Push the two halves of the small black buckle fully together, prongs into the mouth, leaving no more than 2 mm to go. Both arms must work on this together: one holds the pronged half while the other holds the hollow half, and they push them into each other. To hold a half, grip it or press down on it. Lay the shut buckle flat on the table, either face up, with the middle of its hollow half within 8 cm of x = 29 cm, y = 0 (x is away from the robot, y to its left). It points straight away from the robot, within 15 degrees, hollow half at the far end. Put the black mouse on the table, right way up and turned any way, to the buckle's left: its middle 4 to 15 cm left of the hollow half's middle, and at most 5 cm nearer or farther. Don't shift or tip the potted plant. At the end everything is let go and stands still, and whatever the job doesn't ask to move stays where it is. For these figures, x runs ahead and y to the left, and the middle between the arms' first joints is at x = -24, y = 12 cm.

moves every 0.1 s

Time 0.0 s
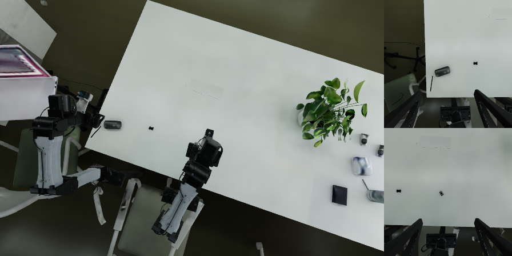C577 R517713273511589544596502472095 L384712315515587547595500469095

R499507502503497499460 L507507500498508501460
R499514504506495499460 L513513500495516502460
R498519506509492498468 L521521500493523503468
R498516510512491497488 L528527499492527503489
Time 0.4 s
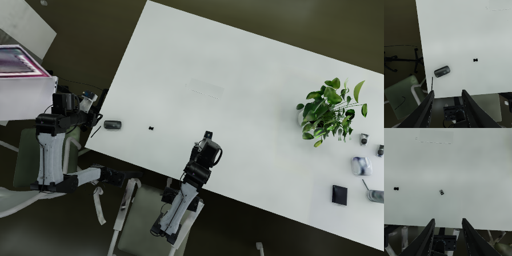C577 R517721272509589545597503475048 L386716316518589541590501457048

R498515514515490496494 L532530497492529503494
R498517517516489496500 L533530497493529503500
R498519518516489496500 L535530500494528503500
R498519520516489496500 L536531502495528503500
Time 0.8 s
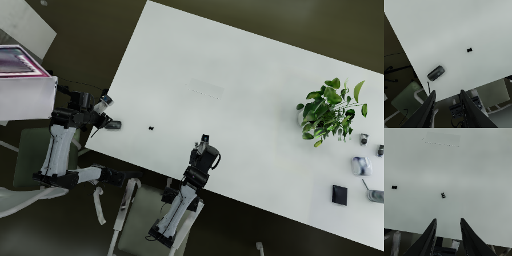C577 R516730274506585552598504482045 L394725315522593528577500437045

R499508518514491496500 L527522502497521501500
R500508518514492496500 L526522502497520501500
R500510518515491496500 L528523502497520502500
R499510514513492497500 L527521501497518501500
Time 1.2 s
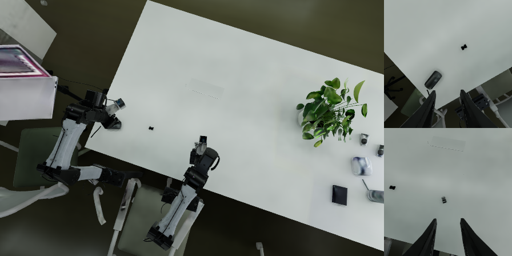C577 R515739277503580560599504491045 L403733316524596517560500420045

R498512514512492498500 L528526501497519502500
R499512517514492497500 L528528501497520503500
R498510515513492498500 L525524501498517503500
R498512515513492498500 L527527501498519504500
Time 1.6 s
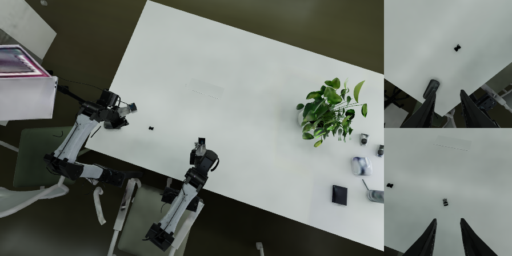C577 R514748279499576565600505496045 L411741316523597509544498410045

R499511517515491497500 L526529501498520505500
R498510515513492497500 L522525501499517504500
R498512515513492498500 L523529501498519505500
R498512517514491498500 L524530501499520506500
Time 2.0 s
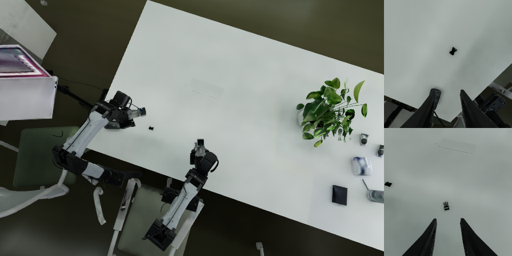C577 R513755281496572570600504502045 L417748317520598504530498405045

R499510515513492498500 L521525501499517505500
R498514514513491499500 L523527501499519506500
R498513516514490498500 L523526503500521506500
R499509514513492498500 L518520503500517505500
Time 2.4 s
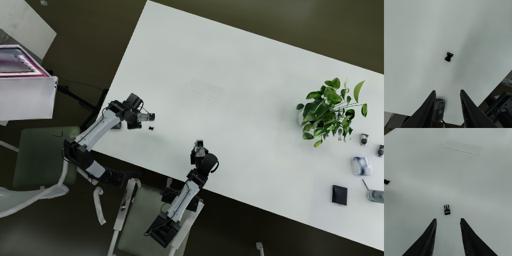C577 R513764284490566575599506509045 L425759317513599498508497400045

R498510514513491498500 L522521503501519505500
R499507515515491498500 L521518505502520504500
R499505513513492498500 L518514505502517504500
R498505511512492499500 L517516503501517504500
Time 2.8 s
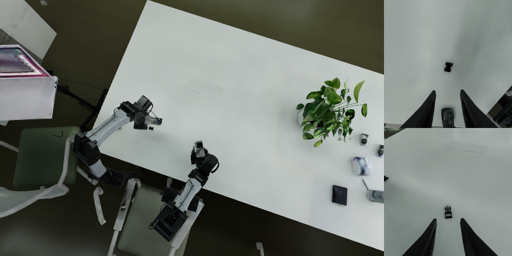C577 R512771286485561578599506514045 L431766318509600497491498400045

R499500512513492498500 L514514503501516504500
R499502511512492498500 L513513503501516504500
R497501508510493499500 L511511503501514504500
R498498507509494498500 L509509502501510503500
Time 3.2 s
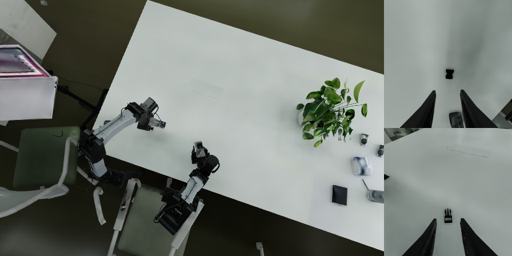C577 R512775288481555581598505519045 L434770318504600497477498403045

R498497507508495498500 L507507502501507502500
R498499505507496499500 L507507501500506501500
R498501504506496500500 L507508501500505501500
R498501503505496500500 L506509500499505502500
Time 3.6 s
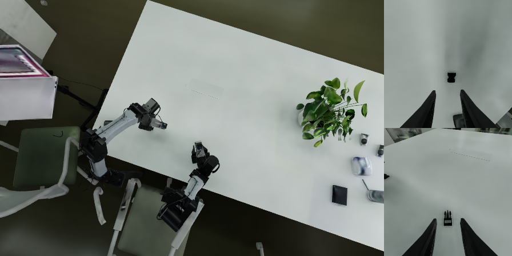C577 R512776289480553583598504522045 L436772319503600498472499404045

R498501504505496500500 L506509500499505502500
R498499503504497500500 L505506500499504502500
R497498502504497500500 L504502500500503501500
R498496501503498500500 L503500500
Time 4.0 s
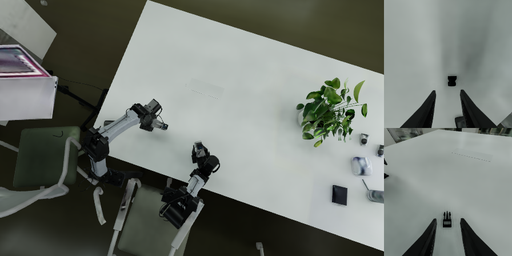C577 R512777289479551583597503523045 L437774319502600498470498405045

R498497501503498500500 L503499500
R498497501502498500500 L502499499
R497497501502498500500 L502499498
R498498500 L502499498
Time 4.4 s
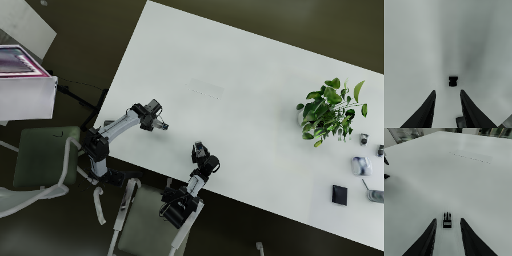C577 R512776290478550584597503524045 L437774319502600499469499405045

R498499500
L499501498
L498502498
L498501498
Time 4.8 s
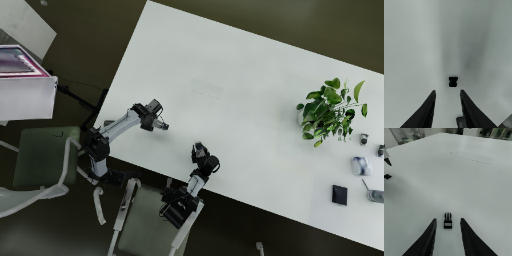C577 R511776290477549584597502525045 L438774319502600498468499405045

hold
hold
hold
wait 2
R500505499 L500504498
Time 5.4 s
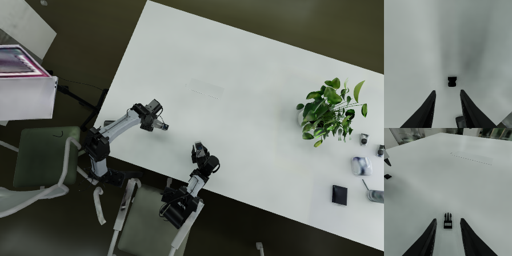C577 R511776290477549584597502525045 L437774319501600497468498405045

R500510498500501500500 L501508495
R500515498 L501514493
R501514499501502500500 L500518491500499499500
R503508502502502499500 L500516492
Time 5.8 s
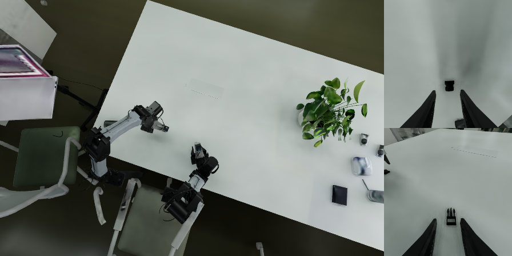C577 R510782288477551583597505525045 L437778317500600496467497405045

R505504503503502498500 L501513496
R505503504503503498500 L503510499501498498500
R504505503502503499500 L503510499501498498500
R504503502 L502509498
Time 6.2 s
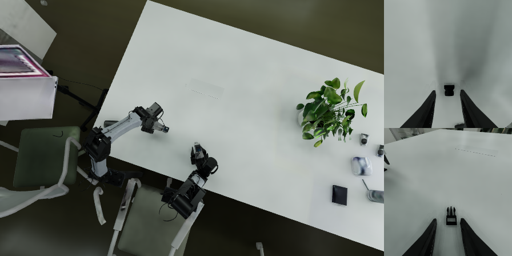C577 R510784288477550584597504524045 L437780317501600497468498405045

R505502503 L501511496
R505502503 L501512496
R504505502 L500512496
R504506501 L500513496
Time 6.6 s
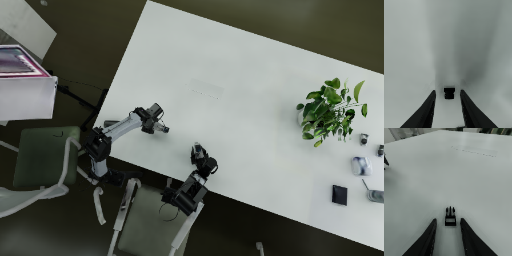C577 R510785289478548585597503524045 L437781317502600498468499405045

R504503501 L500511497
R503504500 L500510497
R503504499498502500500 L499508496
R503504499498502500500 L499507496
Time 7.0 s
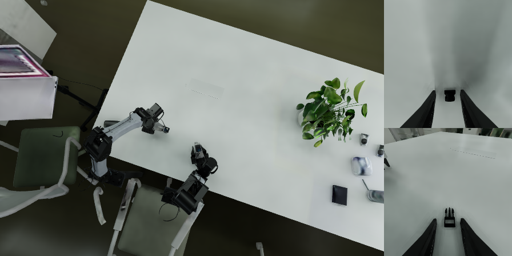C577 R511785289478547585597502524045 L438782317502600498468499405045

R503504499497502500500 L499507496
R502504499497502501500 L499507496
R502504499497502501500 L500505497
R503504499497502500500 L501503498
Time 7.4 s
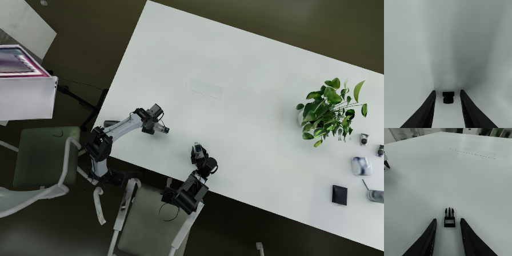C577 R511785289478547585597502524045 L437783316501600498469498405045

R503504499498502500500 L501503498
R502503499 L501503498
R502503499498502500460 L500503498499500500460
R501503499498502500460 L500503497499500500460
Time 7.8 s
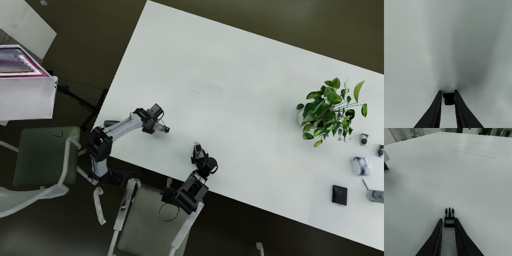C577 R510785289478547585597503524021 L438783317502600499470500405022

R502503499498502500476 L498502495498500501477
R503503499498502499482 L497502495498500501482
R503503499498502499482 L497502495498501501482
R503503498498502499482 L497502495498501501482
R503503498 L497502495
R503503498 L497502495
R502503498 L497502495
R502503498 L497502495
R502503499 L497502495
R503503498 L497502495
R503503498 L497502495
R503503498 L497502495
R502503498 L497502495
R501496502501501500490 L497496495
R500489506504502501490 L497490495
R499484507504501501490 L497488495498492501490
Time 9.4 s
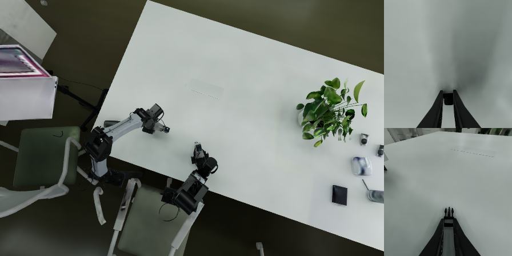C577 R511785289479548585597503523018 L438783317503600499470500405019

R498479507504500500490 L497487495498484501490
R493475507504498500490 L498485496498477500490
R488472509506496500490 L499483498499474500490
R482473511506495500490 L500481502500472499490
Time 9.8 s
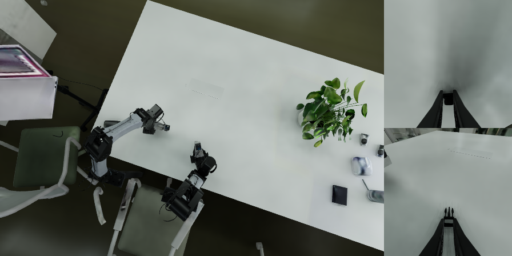C577 R510781290481549585598503520018 L437783315501600497490497401019

R479475511506495500490 L501479505501471499490
R477476512506495501490 L502477508502470498490
R476477512506495501490 L502477510502470498490
R474479512505496501490 L502477511502470498490
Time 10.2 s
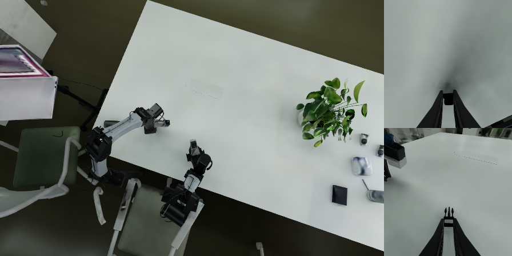C577 R504778293479549584597503523018 L437781315501600497517497401019

R473480512505496501490 L501478512502470498490
R472480513506497501490 L500480514502469498490
R472481513506497501490 L498482514502469499490
R471481514506497501490 L498484515502469499490
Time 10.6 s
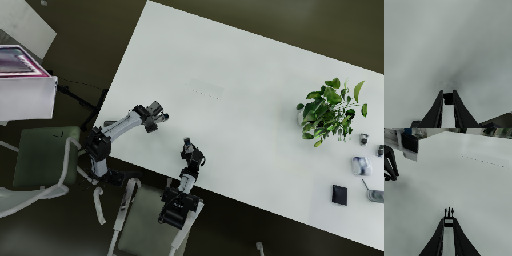C577 R495776295476551583596503526018 L438778316503600499543498410019

R472480515507498501490 L499485516502469499490
R472480516508498501490 L498488517502469499490
R472479518509498502490 L497490517501469500490
R471477520510498502490 L497491517501469500490
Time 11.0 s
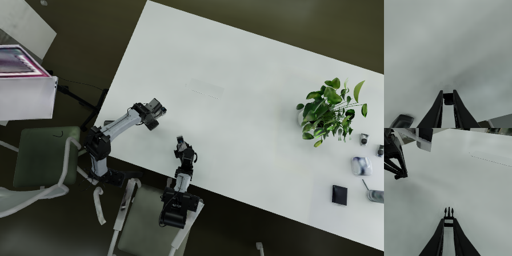C577 R486776297475553581596503528018 L438776319503600501567499426019

R471477522510498502490 L497492517501469500490
R470477523510498502490 L497492517502469500490
R471476525511498502490 L497492517502469500490
R470477525511498502490 L497493518502469501490
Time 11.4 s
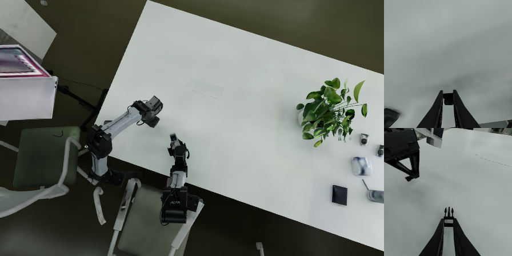C577 R477777301474553580595502530018 L439776321503600502585499448019

R470478525511498503490 L497493518502469501490
R470478524511498503490 L496494518502469501490
R470478524511498504490 L495494517502469501490
R470479524511498504490 L495495517503469501490
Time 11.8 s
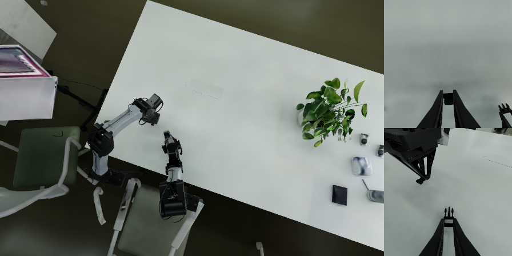C577 R468778304473554580595501532018 L440777324502600502596499474019

R470480524511497505490 L495495517503469501490
R471482523511497505490 L496496517503469502490
R471482523511497505490 L496497518503469502490
R472483522511497505490 L495498516503469502490
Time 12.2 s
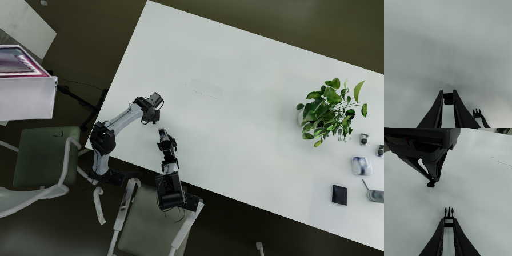C577 R461780308473554580595500533018 L441778326501600503600499502019

R472483522511496505490 L493499514503469502490
R475485521511497506490 L493499513503471502490
R477487520510497506490 L495499512503474502490
R480488519510497506490 L496499512504482502490
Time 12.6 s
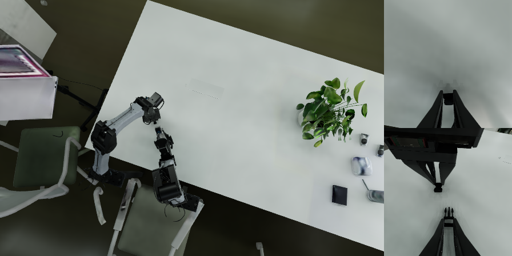C577 R457783311472553580594499533018 L441780326499600501596501527019

R482488518510497506490 L496498512504489502490
R485485515510497506490 L497496512505494502490
R484484513510497506490 L496499511505497502490
R483486510509497506490 L496501511504498502490
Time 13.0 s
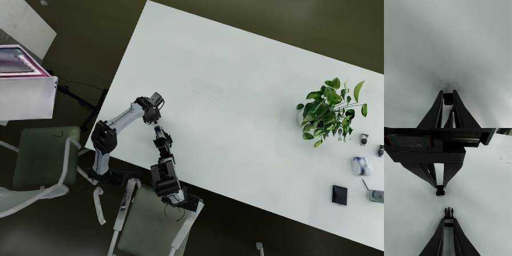C577 R455784314473551581595499533018 L442781327499600502594500533019

R483487510508496506490 L495502510504498503490
R484488509507496505490 L494505508503499503490
R485489508506496505490 L493506508503499503490
R485489507506496505490 L493506507503499503490
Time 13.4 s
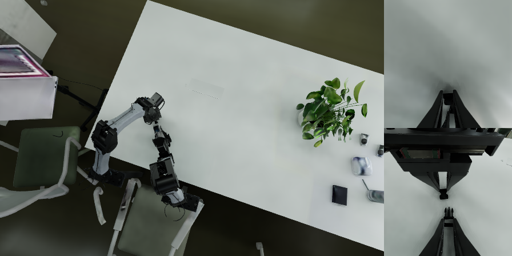C577 R453785315472550582595499533018 L442782328500600503594499533019

R485490506506496505490 L493507507503499503490
R487490505505496505490 L493504507503499503490
R488490504505496504490 L493502508503499503490
R488490504505496504490 L493502507503499504490
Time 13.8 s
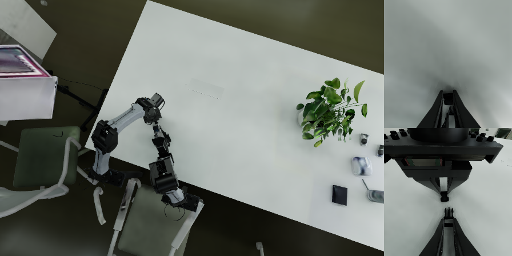C577 R453785316472549583595499532018 L442783328500600503594499533019

R489490504505496504490 L493502507503499504490
R489490504504496504490 L493502507503499504490
R490490503504496504490 L492502508503499503490
R491491503504497504490 L492502508503500503490
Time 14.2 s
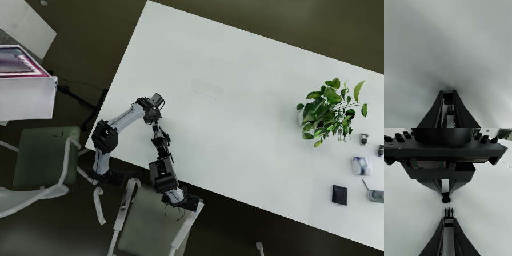C577 R451784316471548583594500534018 L442783328500600503594499534019

R493491503504497503490 L493502507503500503490
R496493503503499502490 L492502506502500504490
R498494502 L492502506502500504490
R500496502 L492502506502500504490
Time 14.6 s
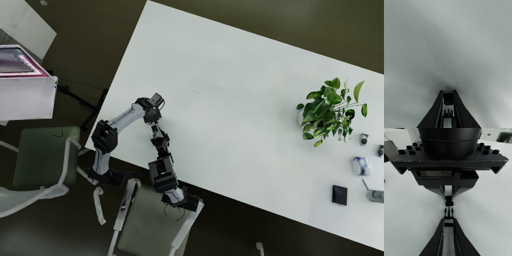C577 R450783317468545584594501535018 L442783328500600503594499534019

R501498501 L493502507503500503490
L493502507503500503490
L493502507503500503490
R505500501 L496502503502500504490
R507501502 L498502500502500504490
R507501502 L499502500502500504490
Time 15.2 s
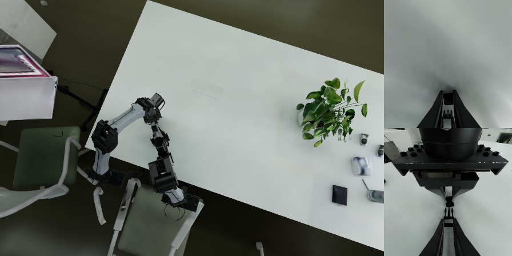C577 R450782317468544584593501536018 L442783328499600503594499534019

R506502502 L498502502503500503490
R505503501 L498502502502500503490
R502503499 L498502502502500502490
R501504498 L497502501502500502490
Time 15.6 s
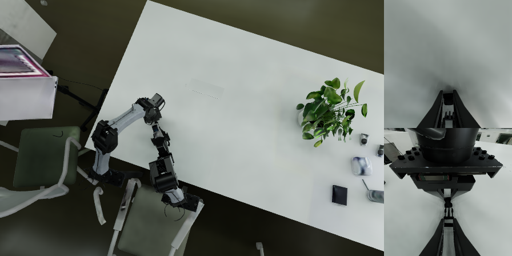C577 R450782317468544584594501535018 L442783328499600504594500534019

R501506497 L497502502
R501508496 L497502501
R502510495 L497502501
R503512495 L497502501
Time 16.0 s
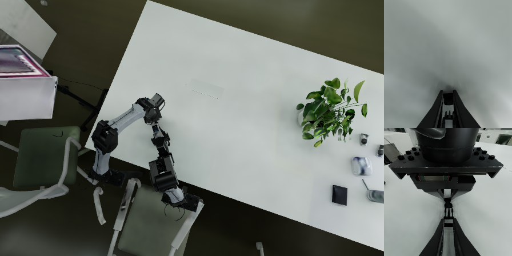C577 R450782318467543584593501535018 L442783328499600504594500534019

R503512495 L497502501
R503513494 L497502501
R503511494 L497502501
R503509494 L497502501
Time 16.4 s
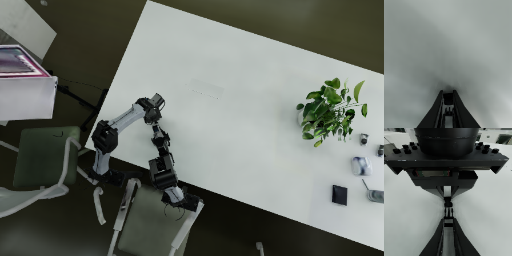C577 R450783318467543584593501535018 L442783328499600504594500534019

R503508494 L497502501
R503509494 L497502501
R503509494 L497502501
R503509494497500498490 L497502501
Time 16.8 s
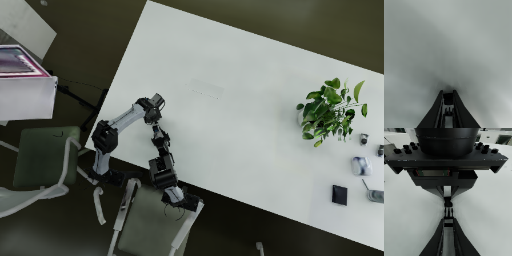C577 R450784317467543584593501535018 L442783328499600504594500534019

R503508494 L497502501
R502506496 L497502501
R502505497 L497502501
R501504498 L497502501
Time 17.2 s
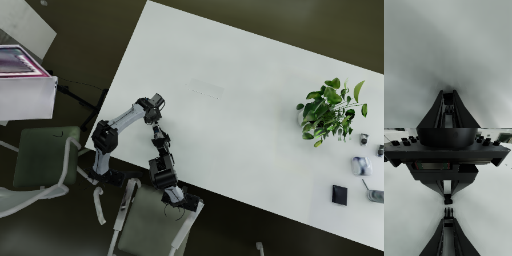C577 R451785317467543584594501535018 L442783328499600504594500534019

R501504499 L497502501
R501504499 L497502501
R501503499 L497502501
R501503499 L497502501
R501503499 L497502501
R501503499 L497502501
R501503499 L497502501
R501503499 L497502501
R501503499 L497502501
R501503499 L497502501
R501503499 L497502501
R501503499 L497502501
R501503499 L497502501
R500503498 L497502501
R500503500497500499490 L497502501
R500503501496500499490 L497502501
R500503502496500499490 L497502501
R499503502497500499490 L497502501
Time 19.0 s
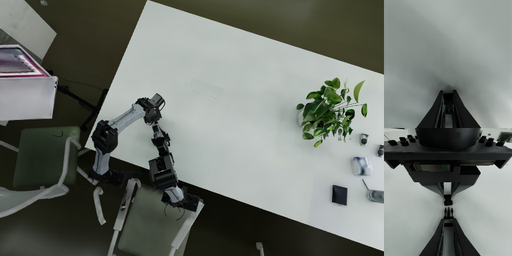C577 R450785317468545583593501536018 L442783328499600504594500534019

R498503503 L497502501
R498503504 L497502501
R499502504 L497502501
R499503504500500500490 L497502501
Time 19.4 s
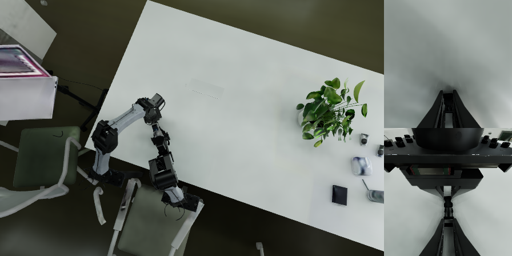C577 R450785319468546583593501536018 L442783328499600504594500534019

R499502504 L497502501
R498502504502500501490 L497502501
R498502506 L497502501
R498502506 L497502501
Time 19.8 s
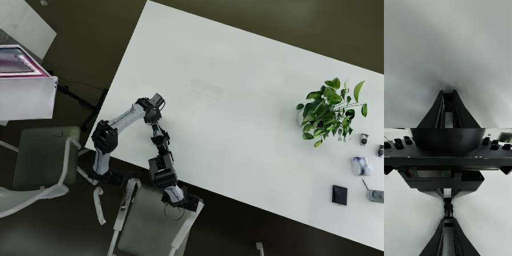C577 R450785319468544584593501536018 L442783328499600504594500534019

R498502505 L497502501
R498502503 L497502501
R499502502 L497502501
R500503502 L497502501
R500502502 L497502501
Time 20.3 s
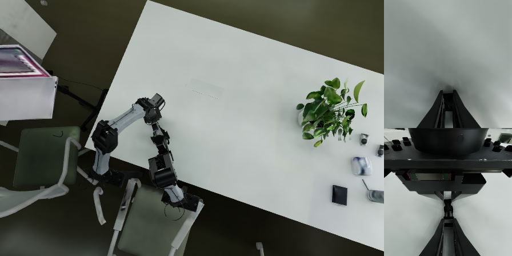C577 R449785320467544584593501536018 L442783328499600504594500534019

R500502502 L497502501
R500503501 L497502501
R500503500 L497502501
R500503500 L497502501
R499502500 L497502501
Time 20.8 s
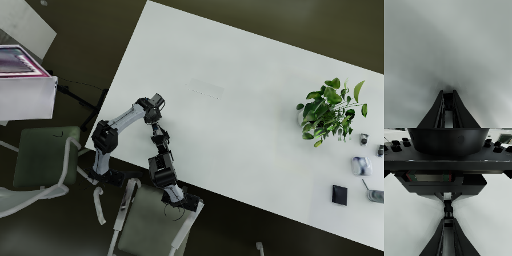C577 R449785321467543584593501536018 L442783328499600504594500534019

R499502502 L498502500
R498502504 L500502500
R498502506 L500502499500500502490
R498502507 L500502499
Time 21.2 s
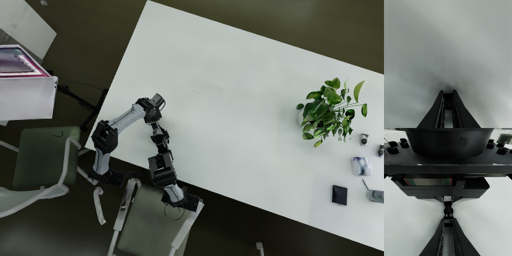C577 R449785322467543584593501536018 L442783328498600505594500535019

R498503507 L501502498
R498503506 L501502498
R499503505 L501502497
R499503504 L502502496498501501490
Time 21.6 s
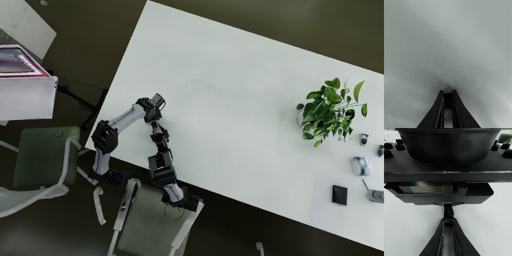C577 R448785323467543584593501536018 L442783328498600505594500535019

R499503504 L502502496
R499503503 L502501495
R499503502 L502500494
R499503501 L502499494
R499503501 L502499494
R499503501 L502499494
R500503502 L502499494
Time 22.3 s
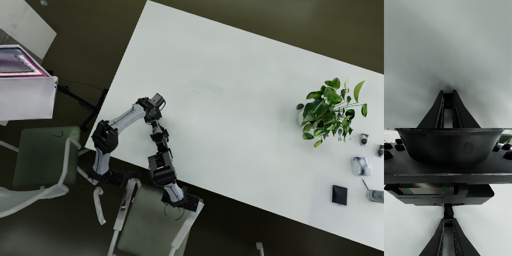C577 R448785324467543584593501536018 L442783329497600506594501535019

R500503502 L502499494
R499503501 L502499494
R499503501 L502499494
R499503501 L502499494
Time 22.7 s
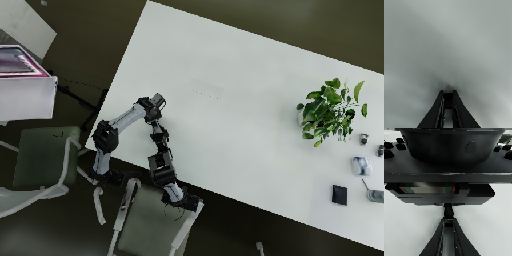C577 R448785324467543584593501536018 L442783329496600506594501535019

R500503501 L502499494
R500503501 L501499494
R500503501 L501499494
R499503501 L501499494
R499503501 L501499497498500499517
R499503501 L500498500498500499517
R500503501 L500496501498500499514
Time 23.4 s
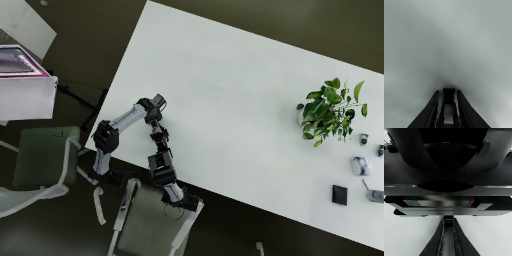C577 R448785324467543584593501536018 L443783326497600502594502534034

R500503500 L497495511
R500503499 L494491516503499500500
R500503499 L493487519504499500500
R500502499 L490478527505499499500
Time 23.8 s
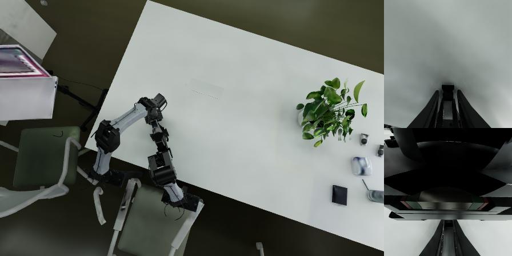C577 R448785325467543584593501536018 L444782325497600498594503533034

R500503499 L487471536506498499500
R501503499 L483471536508506500500
R500503499 L479472532509514501500
R499496504502500501490 L472478524510520503500
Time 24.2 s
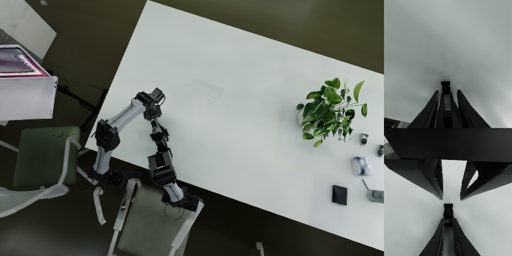C577 R448785325468543584593501536018 L443776330499600499597501525034

R497490508506500502490 L469476523512524502500
R495479514509500503490 L464472524515525501500
R493468519511500504490 L461467526517526499500
R496464520510503504490 L460465529520526497500
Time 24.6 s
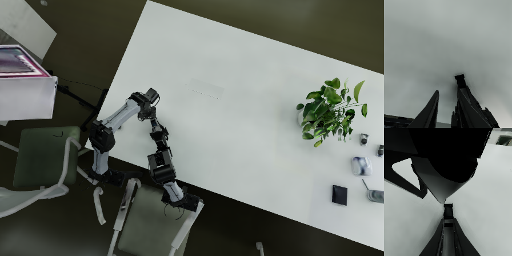C577 R447784327467542585593501536018 L434774328499600498600501501034

R498460521510507504490 L460467529521527497500
R506459520509510504490 L458470524519527497500
R513458519509513504490 L459470522519528497500
R519452519511513505490 L458473523519528495500
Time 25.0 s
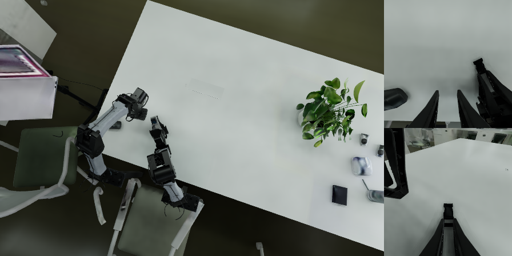C577 R449784329474545586596499529018 L422770328503600504597498475034

R524449520513514505490 L457475522519527495500
R527448520514514505490 L457477520519528494500
R531448521514514506490 L457477519519528494500
R533448521514514506490 L458478518520528494500
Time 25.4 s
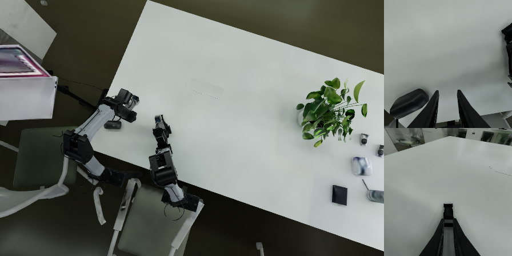C577 R458783330485547587598497518018 L408768326510599506587494451034

R533448520515514506490 L457479517519528494500
R533450519515514505490 L457480515519529494500
R533451519515513505490 L457481514518529493500
R534453518515513505490 L457483512518530493500
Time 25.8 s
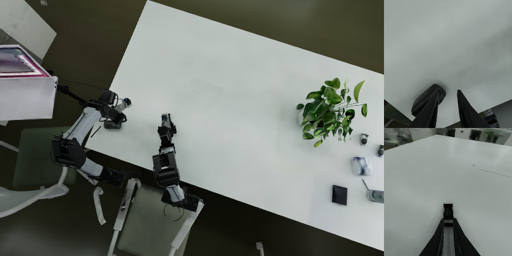C577 R468783332496547588600496506018 L395767325521598507571490431034

R535453518516513505490 L458484510518530494500
R535453518516513504490 L459485508517530494500
R534455518517513504490 L459486506516530494500
R533457518517513504490 L460487503515530494500
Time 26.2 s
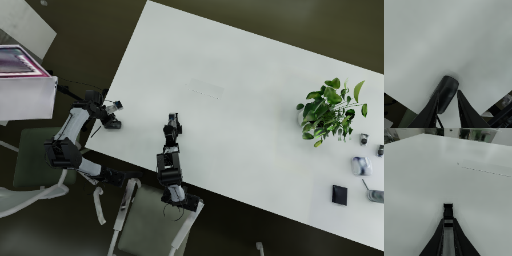C577 R479783332507547588600496495018 L384766325532595506550489414034

R532459518516513504490 L460489501514530495500
R530463518516513503490 L462491501513531495500
R528467517516513503490 L465493503512529496500
R520470515515510503490 L473494504510522497500
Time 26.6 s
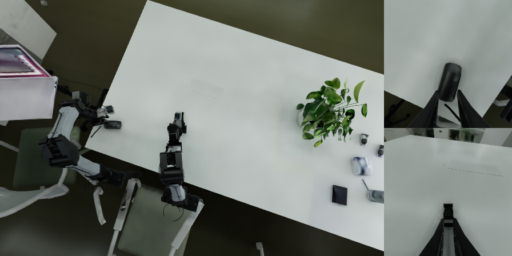C577 R488783333517546587599495484018 L374766324541591501525490404034

R517472514515509503490 L476495503509520497500
R514470515516508503490 L478495502509518498500
R514469516517508502490 L476496503508516498500
R512470516516507502490 L478497503507513499500
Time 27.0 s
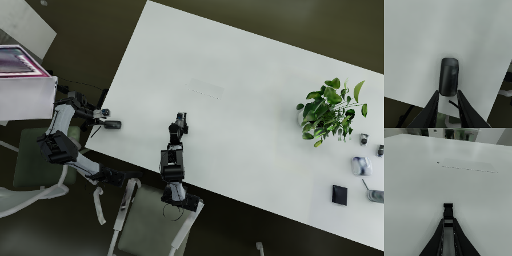C577 R491784333521545587598495479018 L371766323545589496507492401034

R511472514515506502490 L480497504507509500500
R509475513514505502490 L481498503507506500500
R509477512513504502490 L481499503506504501500
R508479511512503502490 L480500504506503501500
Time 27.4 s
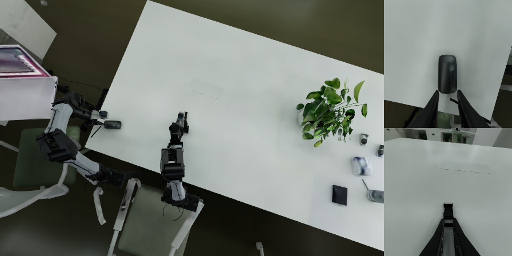C577 R492784334523543587597496476018 L369767322547588493499493400034

R507480510511503502490 L482501505506502502500
R506480509511503502490 L483499506506500502500
R505480508510502502490 L485497506506499502500
R505480508509502502490 L486497506505498502500
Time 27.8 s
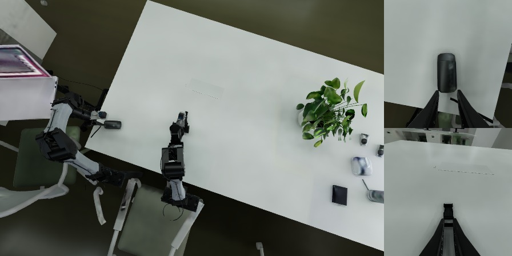C577 R493784335524541588597496476018 L368767322547588492496493400034

R505480507509502502490 L486497506505498502500
R504480507509502502490 L486497506505498502500
R503481507509502502490 L488497506505498502500
R501481507509501502490 L492497507504499502500
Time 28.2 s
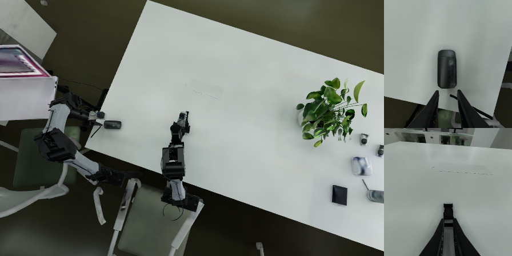C577 R494784335525540588597497474018 L365767322547588494498495400034

R500482507508501501490 L496497506504500502500
R500485505506501501490 L497497505503500502500
R500489504504500500490 L498498502
R500492503 L499498501
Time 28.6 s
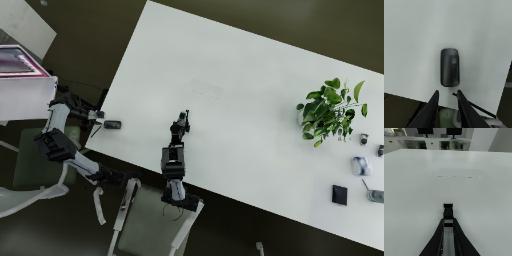C577 R494781336525536590596500474018 L364767323547588496498497400034

R499494502 L499498500
R499495501 L499498500
R499496501 L499498499
R499497501 L499498499
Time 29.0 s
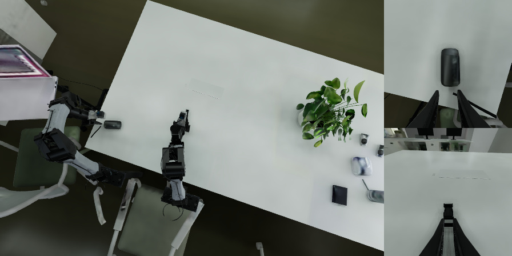C577 R494781337525535590596500474018 L364767324546589497498498400034

R500497501
R499497501
R500497500
R500498500
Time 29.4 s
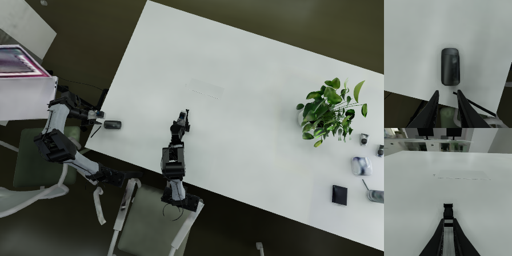C577 R494780337525535590596500474018 L364766324546589497498498400034

hold
hold
hold
hold
R500505500497500501490 L506503498500501500540
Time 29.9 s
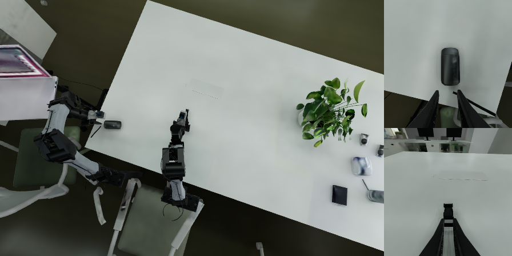C577 R494780337525535591596500474018 L364767324545589497498498400043

R500509500495500502490 L512505497500501500540
R500511501495500502490 L519509496500501500532
R500513501496500502490 L524513495499501500511
R500513500497500502490 L524518496499501500506
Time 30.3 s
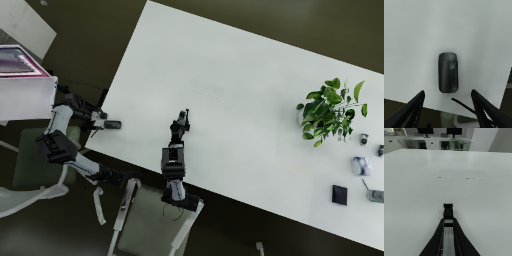C577 R494780338525537590596499474018 L369769322545589496496498400084

R500514500 L521521497
R500515499497500501490 L515517499
R500516499497500501490 L511515501
R500517499497500501490 L508514503
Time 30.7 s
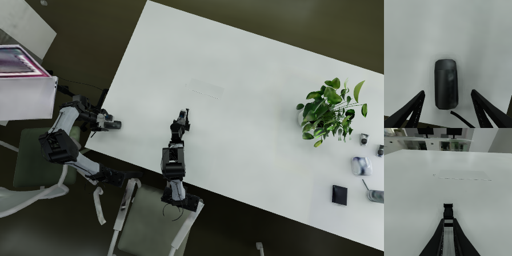C577 R494780338525536590596500474018 L373774321545589495496497400084

R500518499497500501490 L508514501
R500518499497500501490 L508514500
R500519499497500501490 L507513500
R501518499497500501490 L506513500
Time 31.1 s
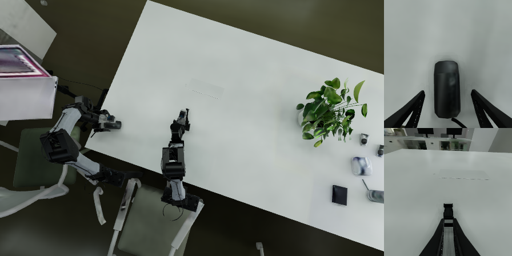C577 R494780338525537590596499474018 L374776321544590496496498400084

R500517499497500501490 L506514500
R500516499 L506515499
R500516499 L506513498
R500516499497500501490 L506512498
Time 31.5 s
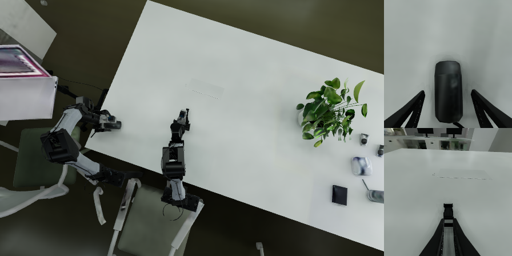C577 R494782338525537589596499474018 L374778322544590498496500400084

R500514498 L505510497
R500508499 L505510497497500498500
R500502500 L506510496497500498500
L506510496497500498500
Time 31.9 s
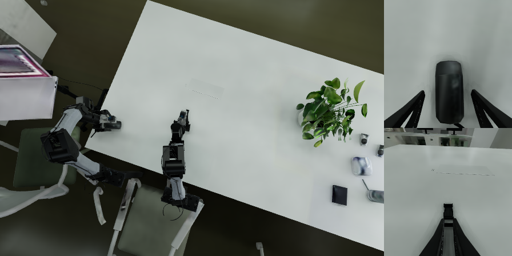C577 R494784338525539589596499474018 L374779322544590498496500400084

L505509496497500498500
L504506497498500498500
L502502499
L502500500
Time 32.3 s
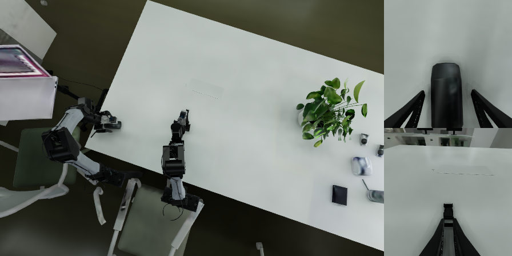C577 R494784338524539589596500474018 L375781321544590496496498400084

hold
hold
hold
hold
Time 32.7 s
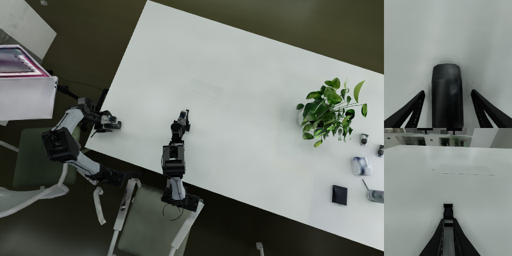C577 R494784338524539589596500474018 L375781321545589497496498400084

hold
R500501500500500500525 L500500499500500500495
R500501500500500500525 L500500500500500500495
R500501500500500500521 L500500500500500500490
L500500500500500500490
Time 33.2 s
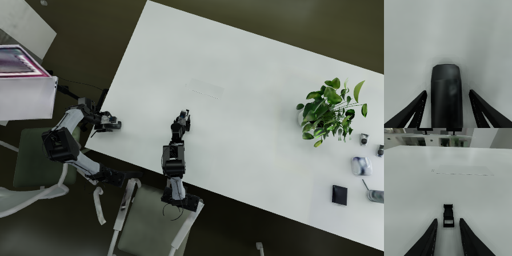C577 R494784338525539589596500473042 L375781321545589496496498400074

L500499501500500500490
L500500500500500500490
L500500500500500500490
L500499500500500500490
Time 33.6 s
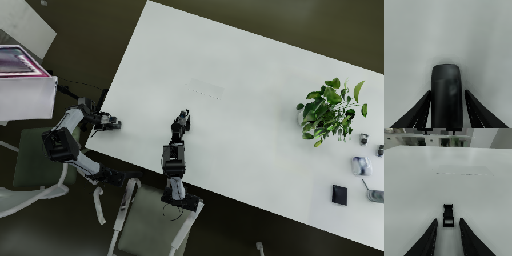C577 R494784338525539589596500473042 L375781321545589496496498400061

L500499500500500500490
L500500500500500500490
L499500500500500500490
L499500500500500500490
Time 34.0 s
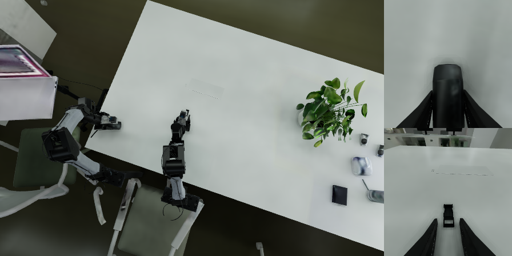C577 R494784338525539589596500473042 L375781321545589496496498400051

L499500500500500500495
L500500500500500500495
L500500500500500500495
L500500500500500500505
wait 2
R501494503502500499500 L505489502500497500500
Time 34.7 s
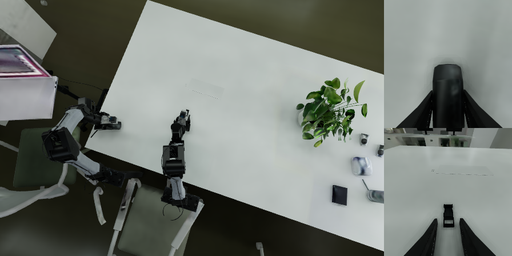C577 R494784338525539589596500473042 L375781321545589497497498400051

R502486507505500499500 L511478504500494500500
R505476507505500499500 L523471508500489500500
R509466506505500499500 L533464512501485500500
R508466505504500499500 L528466513503486500500
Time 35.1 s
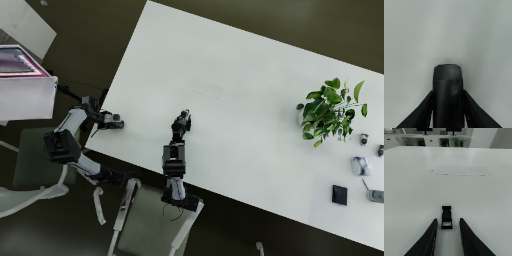C577 R496783339525538589596500473042 L382777321545589497503495400051

R513458499500499500500 L530470516503483500500
R516455493495497501500 L532474518503482500500
R518458490492496502500 L532476521504482500500
R520465483489496503500 L536476523505482500500
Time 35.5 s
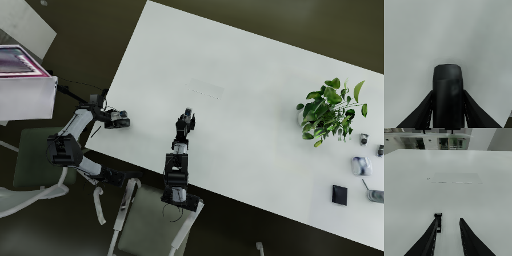C577 R502772337524542588596501472042 L393773322545590500516492402051

R518476478486495503500 L536476527507481501500
R517483474484494503500 L538476529507481501500
R517484473484494503500 L539477531508481501500
R516483474485494503500 L539478532508480501500
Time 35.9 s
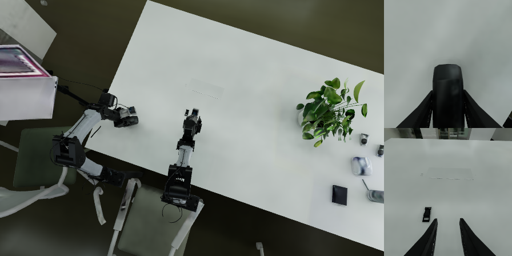C577 R510767330521555581596502474042 L406771325543590504529490405051

R515483473486493503500 L539480533508480501500
R508486479489494502500 L527483529508484501500
R506487481489494502500 L527487530508484501500
R505487482489493502500 L530491530507483502500
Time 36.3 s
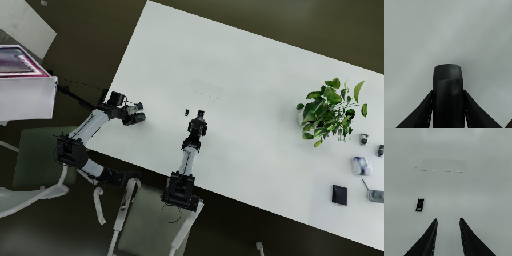C577 R515766323517566573597502476042 L417768328541591510541492409051

R508485481488493502500 L538491532507482502500
R507483484492495501500 L532489529507486501500
R501484489496496500500 L531488530508484500500
R495487493499496500500 L532489531508483500500
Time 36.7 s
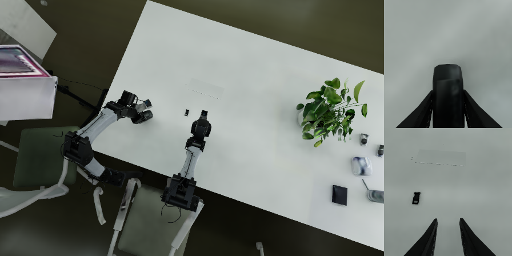C577 R519765319514573567597502478042 L428769331537592514551492414051

R495487496500496499500 L539490534508482500500
R496484498502497499500 L533489529508486500500
R497483500503497499500 L533489529509485499500
R498483501504498499500 L533490530509483500500
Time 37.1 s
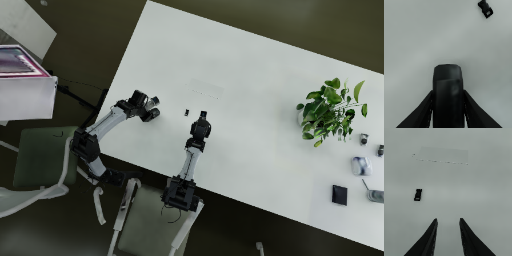C577 R518764318512573567598502480042 L438770335534592518560493420051

R499488502503499499500 L539491533509482500500
R499495501 L544493532509481499500
L544494529508480499500
L537494528507480499500
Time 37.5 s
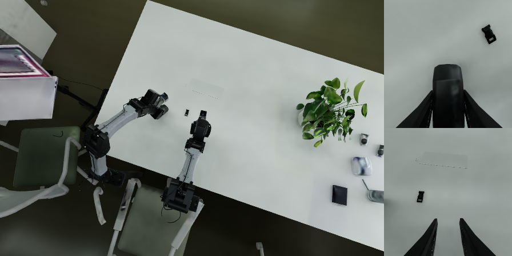C577 R518761319512572568598502481042 L452772340530592524570495429051

L536496528507478500500
L533498527507478500500
L526498524507480501500
L520501520506485500500
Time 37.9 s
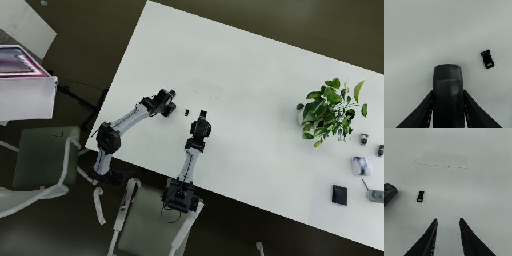C577 R518761319512572568598502481042 L463774344526592529579496439051

L513502518506489500500
L511502518507492500500
L510500518508493500500
L509498516508495500500
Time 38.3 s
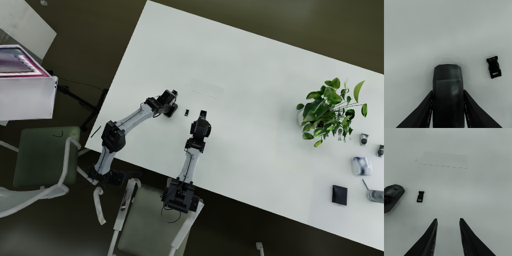C577 R518761319512572568598502481042 L466779345523593529583497445051

L508496515508496499500
L506497515508497499500
L505500515508497499500
L505503514508497499500
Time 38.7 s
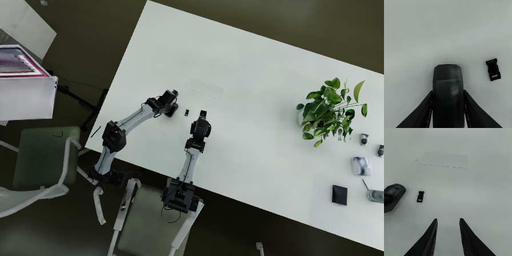C577 R518761319512572568598502481042 L467780345523592530584497446051

L504504513507497500500
L503506512507497500500
L502506511506498501500
L501506510506498501500
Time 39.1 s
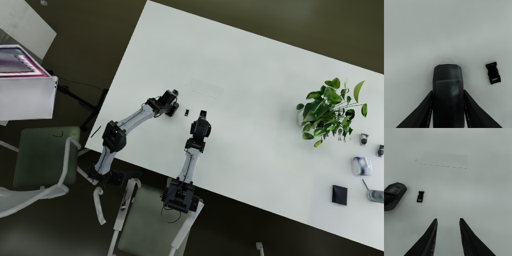C577 R518761319512572568598502481042 L468780346524592532584497446051

L500506509505498501500
L500505508505498501500
L500505508504498502500
L499505507504498502500
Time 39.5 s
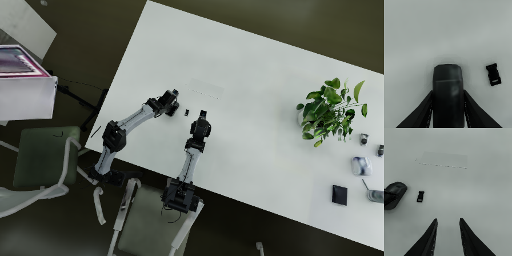C577 R518761319512572568598502481042 L468780347524591533584497446051

L499505506504498502500
L499504505503498501500
L498503504
L498503503
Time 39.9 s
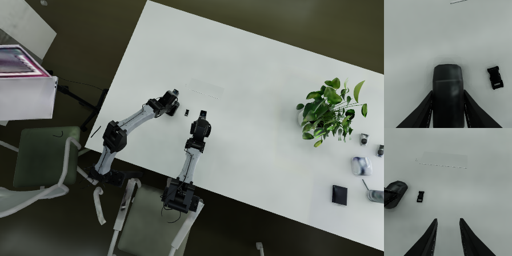C577 R518761319512572568598502481042 L468781348524590536585499447051

L498503502
L498503501
L498503501
L498503501
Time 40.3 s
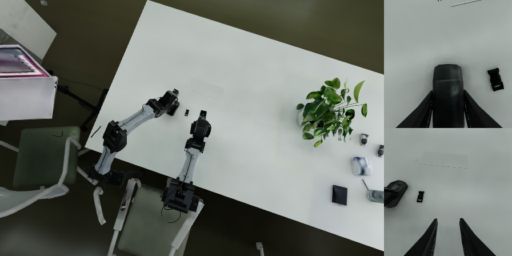C577 R518761319512572568598502481042 L469781349524590537585499448051

L497503499
L498503498
L499501498499500502534
L500498497499500502534
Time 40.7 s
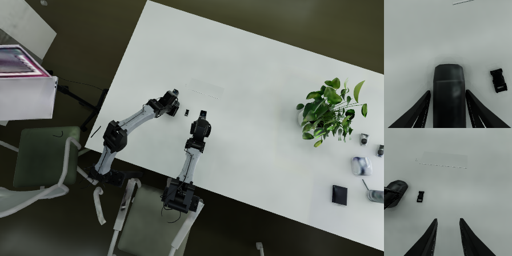C577 R518761319512572568598502481042 L468783349522590537585501448073

L501493498499501501521
L504482499
L503469496
L501456493
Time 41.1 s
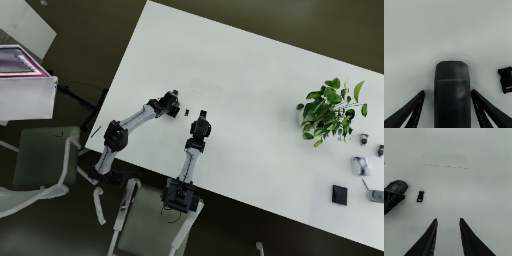C577 R518761319512572568598502481042 L467783348520591536586502448084

L498441486500501497500
L496426481502501495500
L499427485503501493500
L498424482505501492500
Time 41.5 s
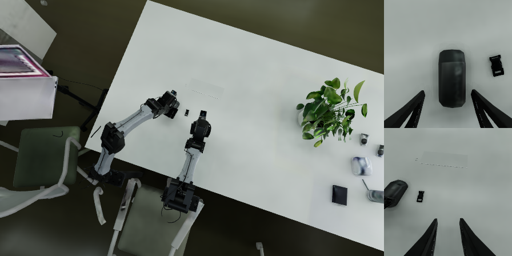C577 R518762319512572568598502481042 L464775344517592534585503448084

L495431479504501493500
L495448480502501495500
L500456487502501495500
L503463494503501494500
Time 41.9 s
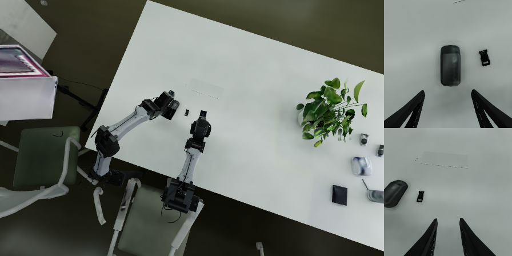C577 R518762319512572568598502481042 L462768340517592534585503448084

L503467496502501494500
L504466496503501494500
L504466497503501493500
L505466498503501493500
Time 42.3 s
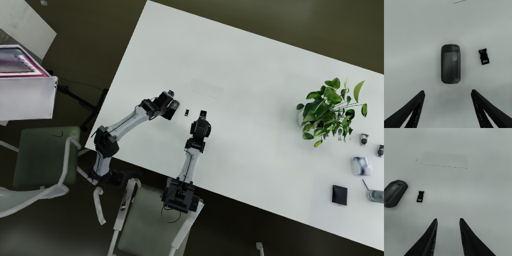C577 R518762319512572568598502481042 L461765339518592535585503448084

L505472498503501494500
L504484498501500496500
L504496499
L503502499
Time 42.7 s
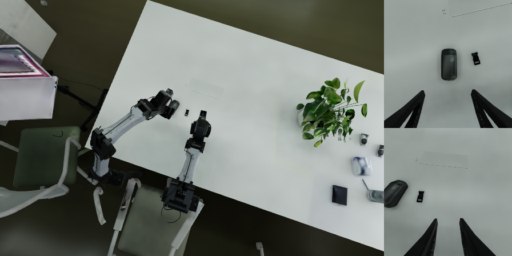C577 R518762319512572568598502481042 L462759339522590537585501448084

L503502501
L502502502
L502502502
L501505501
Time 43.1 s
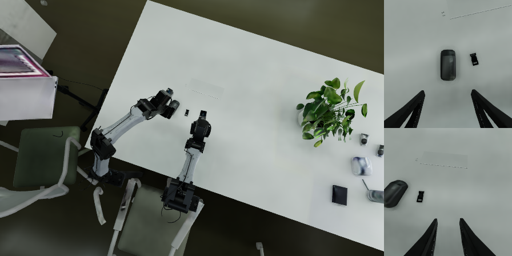C577 R518762319512572568598502481042 L463758339523590537585500448084

L500506501
L500506500
L500506500
L500506500
L500505500
L500504501
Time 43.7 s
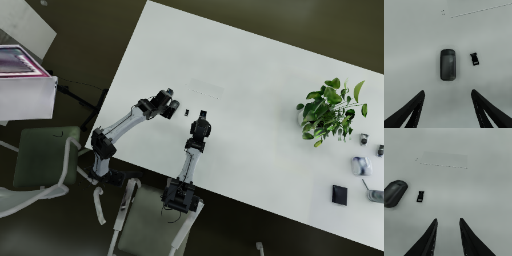C577 R518762319512572568598502481042 L463759339522590537585500448084

hold
hold
hold
hold
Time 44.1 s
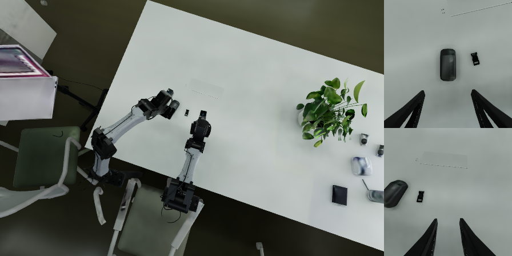C577 R518762319512572568598502481042 L463760339522591536585500448084

hold
hold
hold
hold
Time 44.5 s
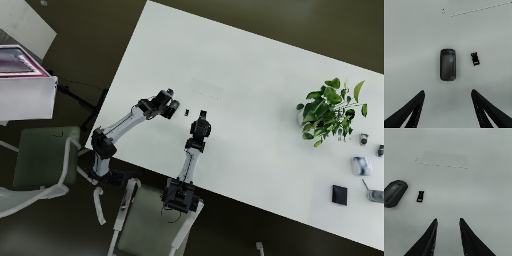C577 R518762319512572568598502481042 L463760339522591536585500448084

hold
hold
hold
hold
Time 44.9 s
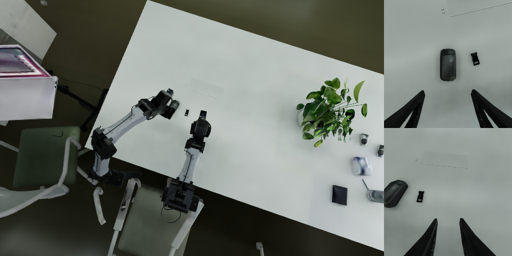C577 R518762319512572568598502481042 L463760339522591536585500448084

hold
hold
hold
hold
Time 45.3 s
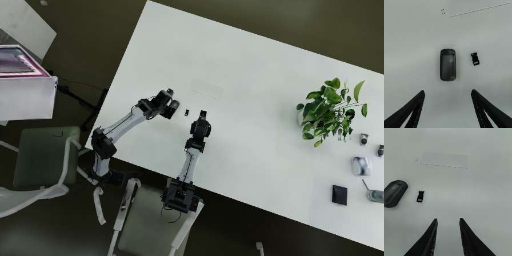C577 R518762319512572568598502481042 L463760339522591536585500448084

done
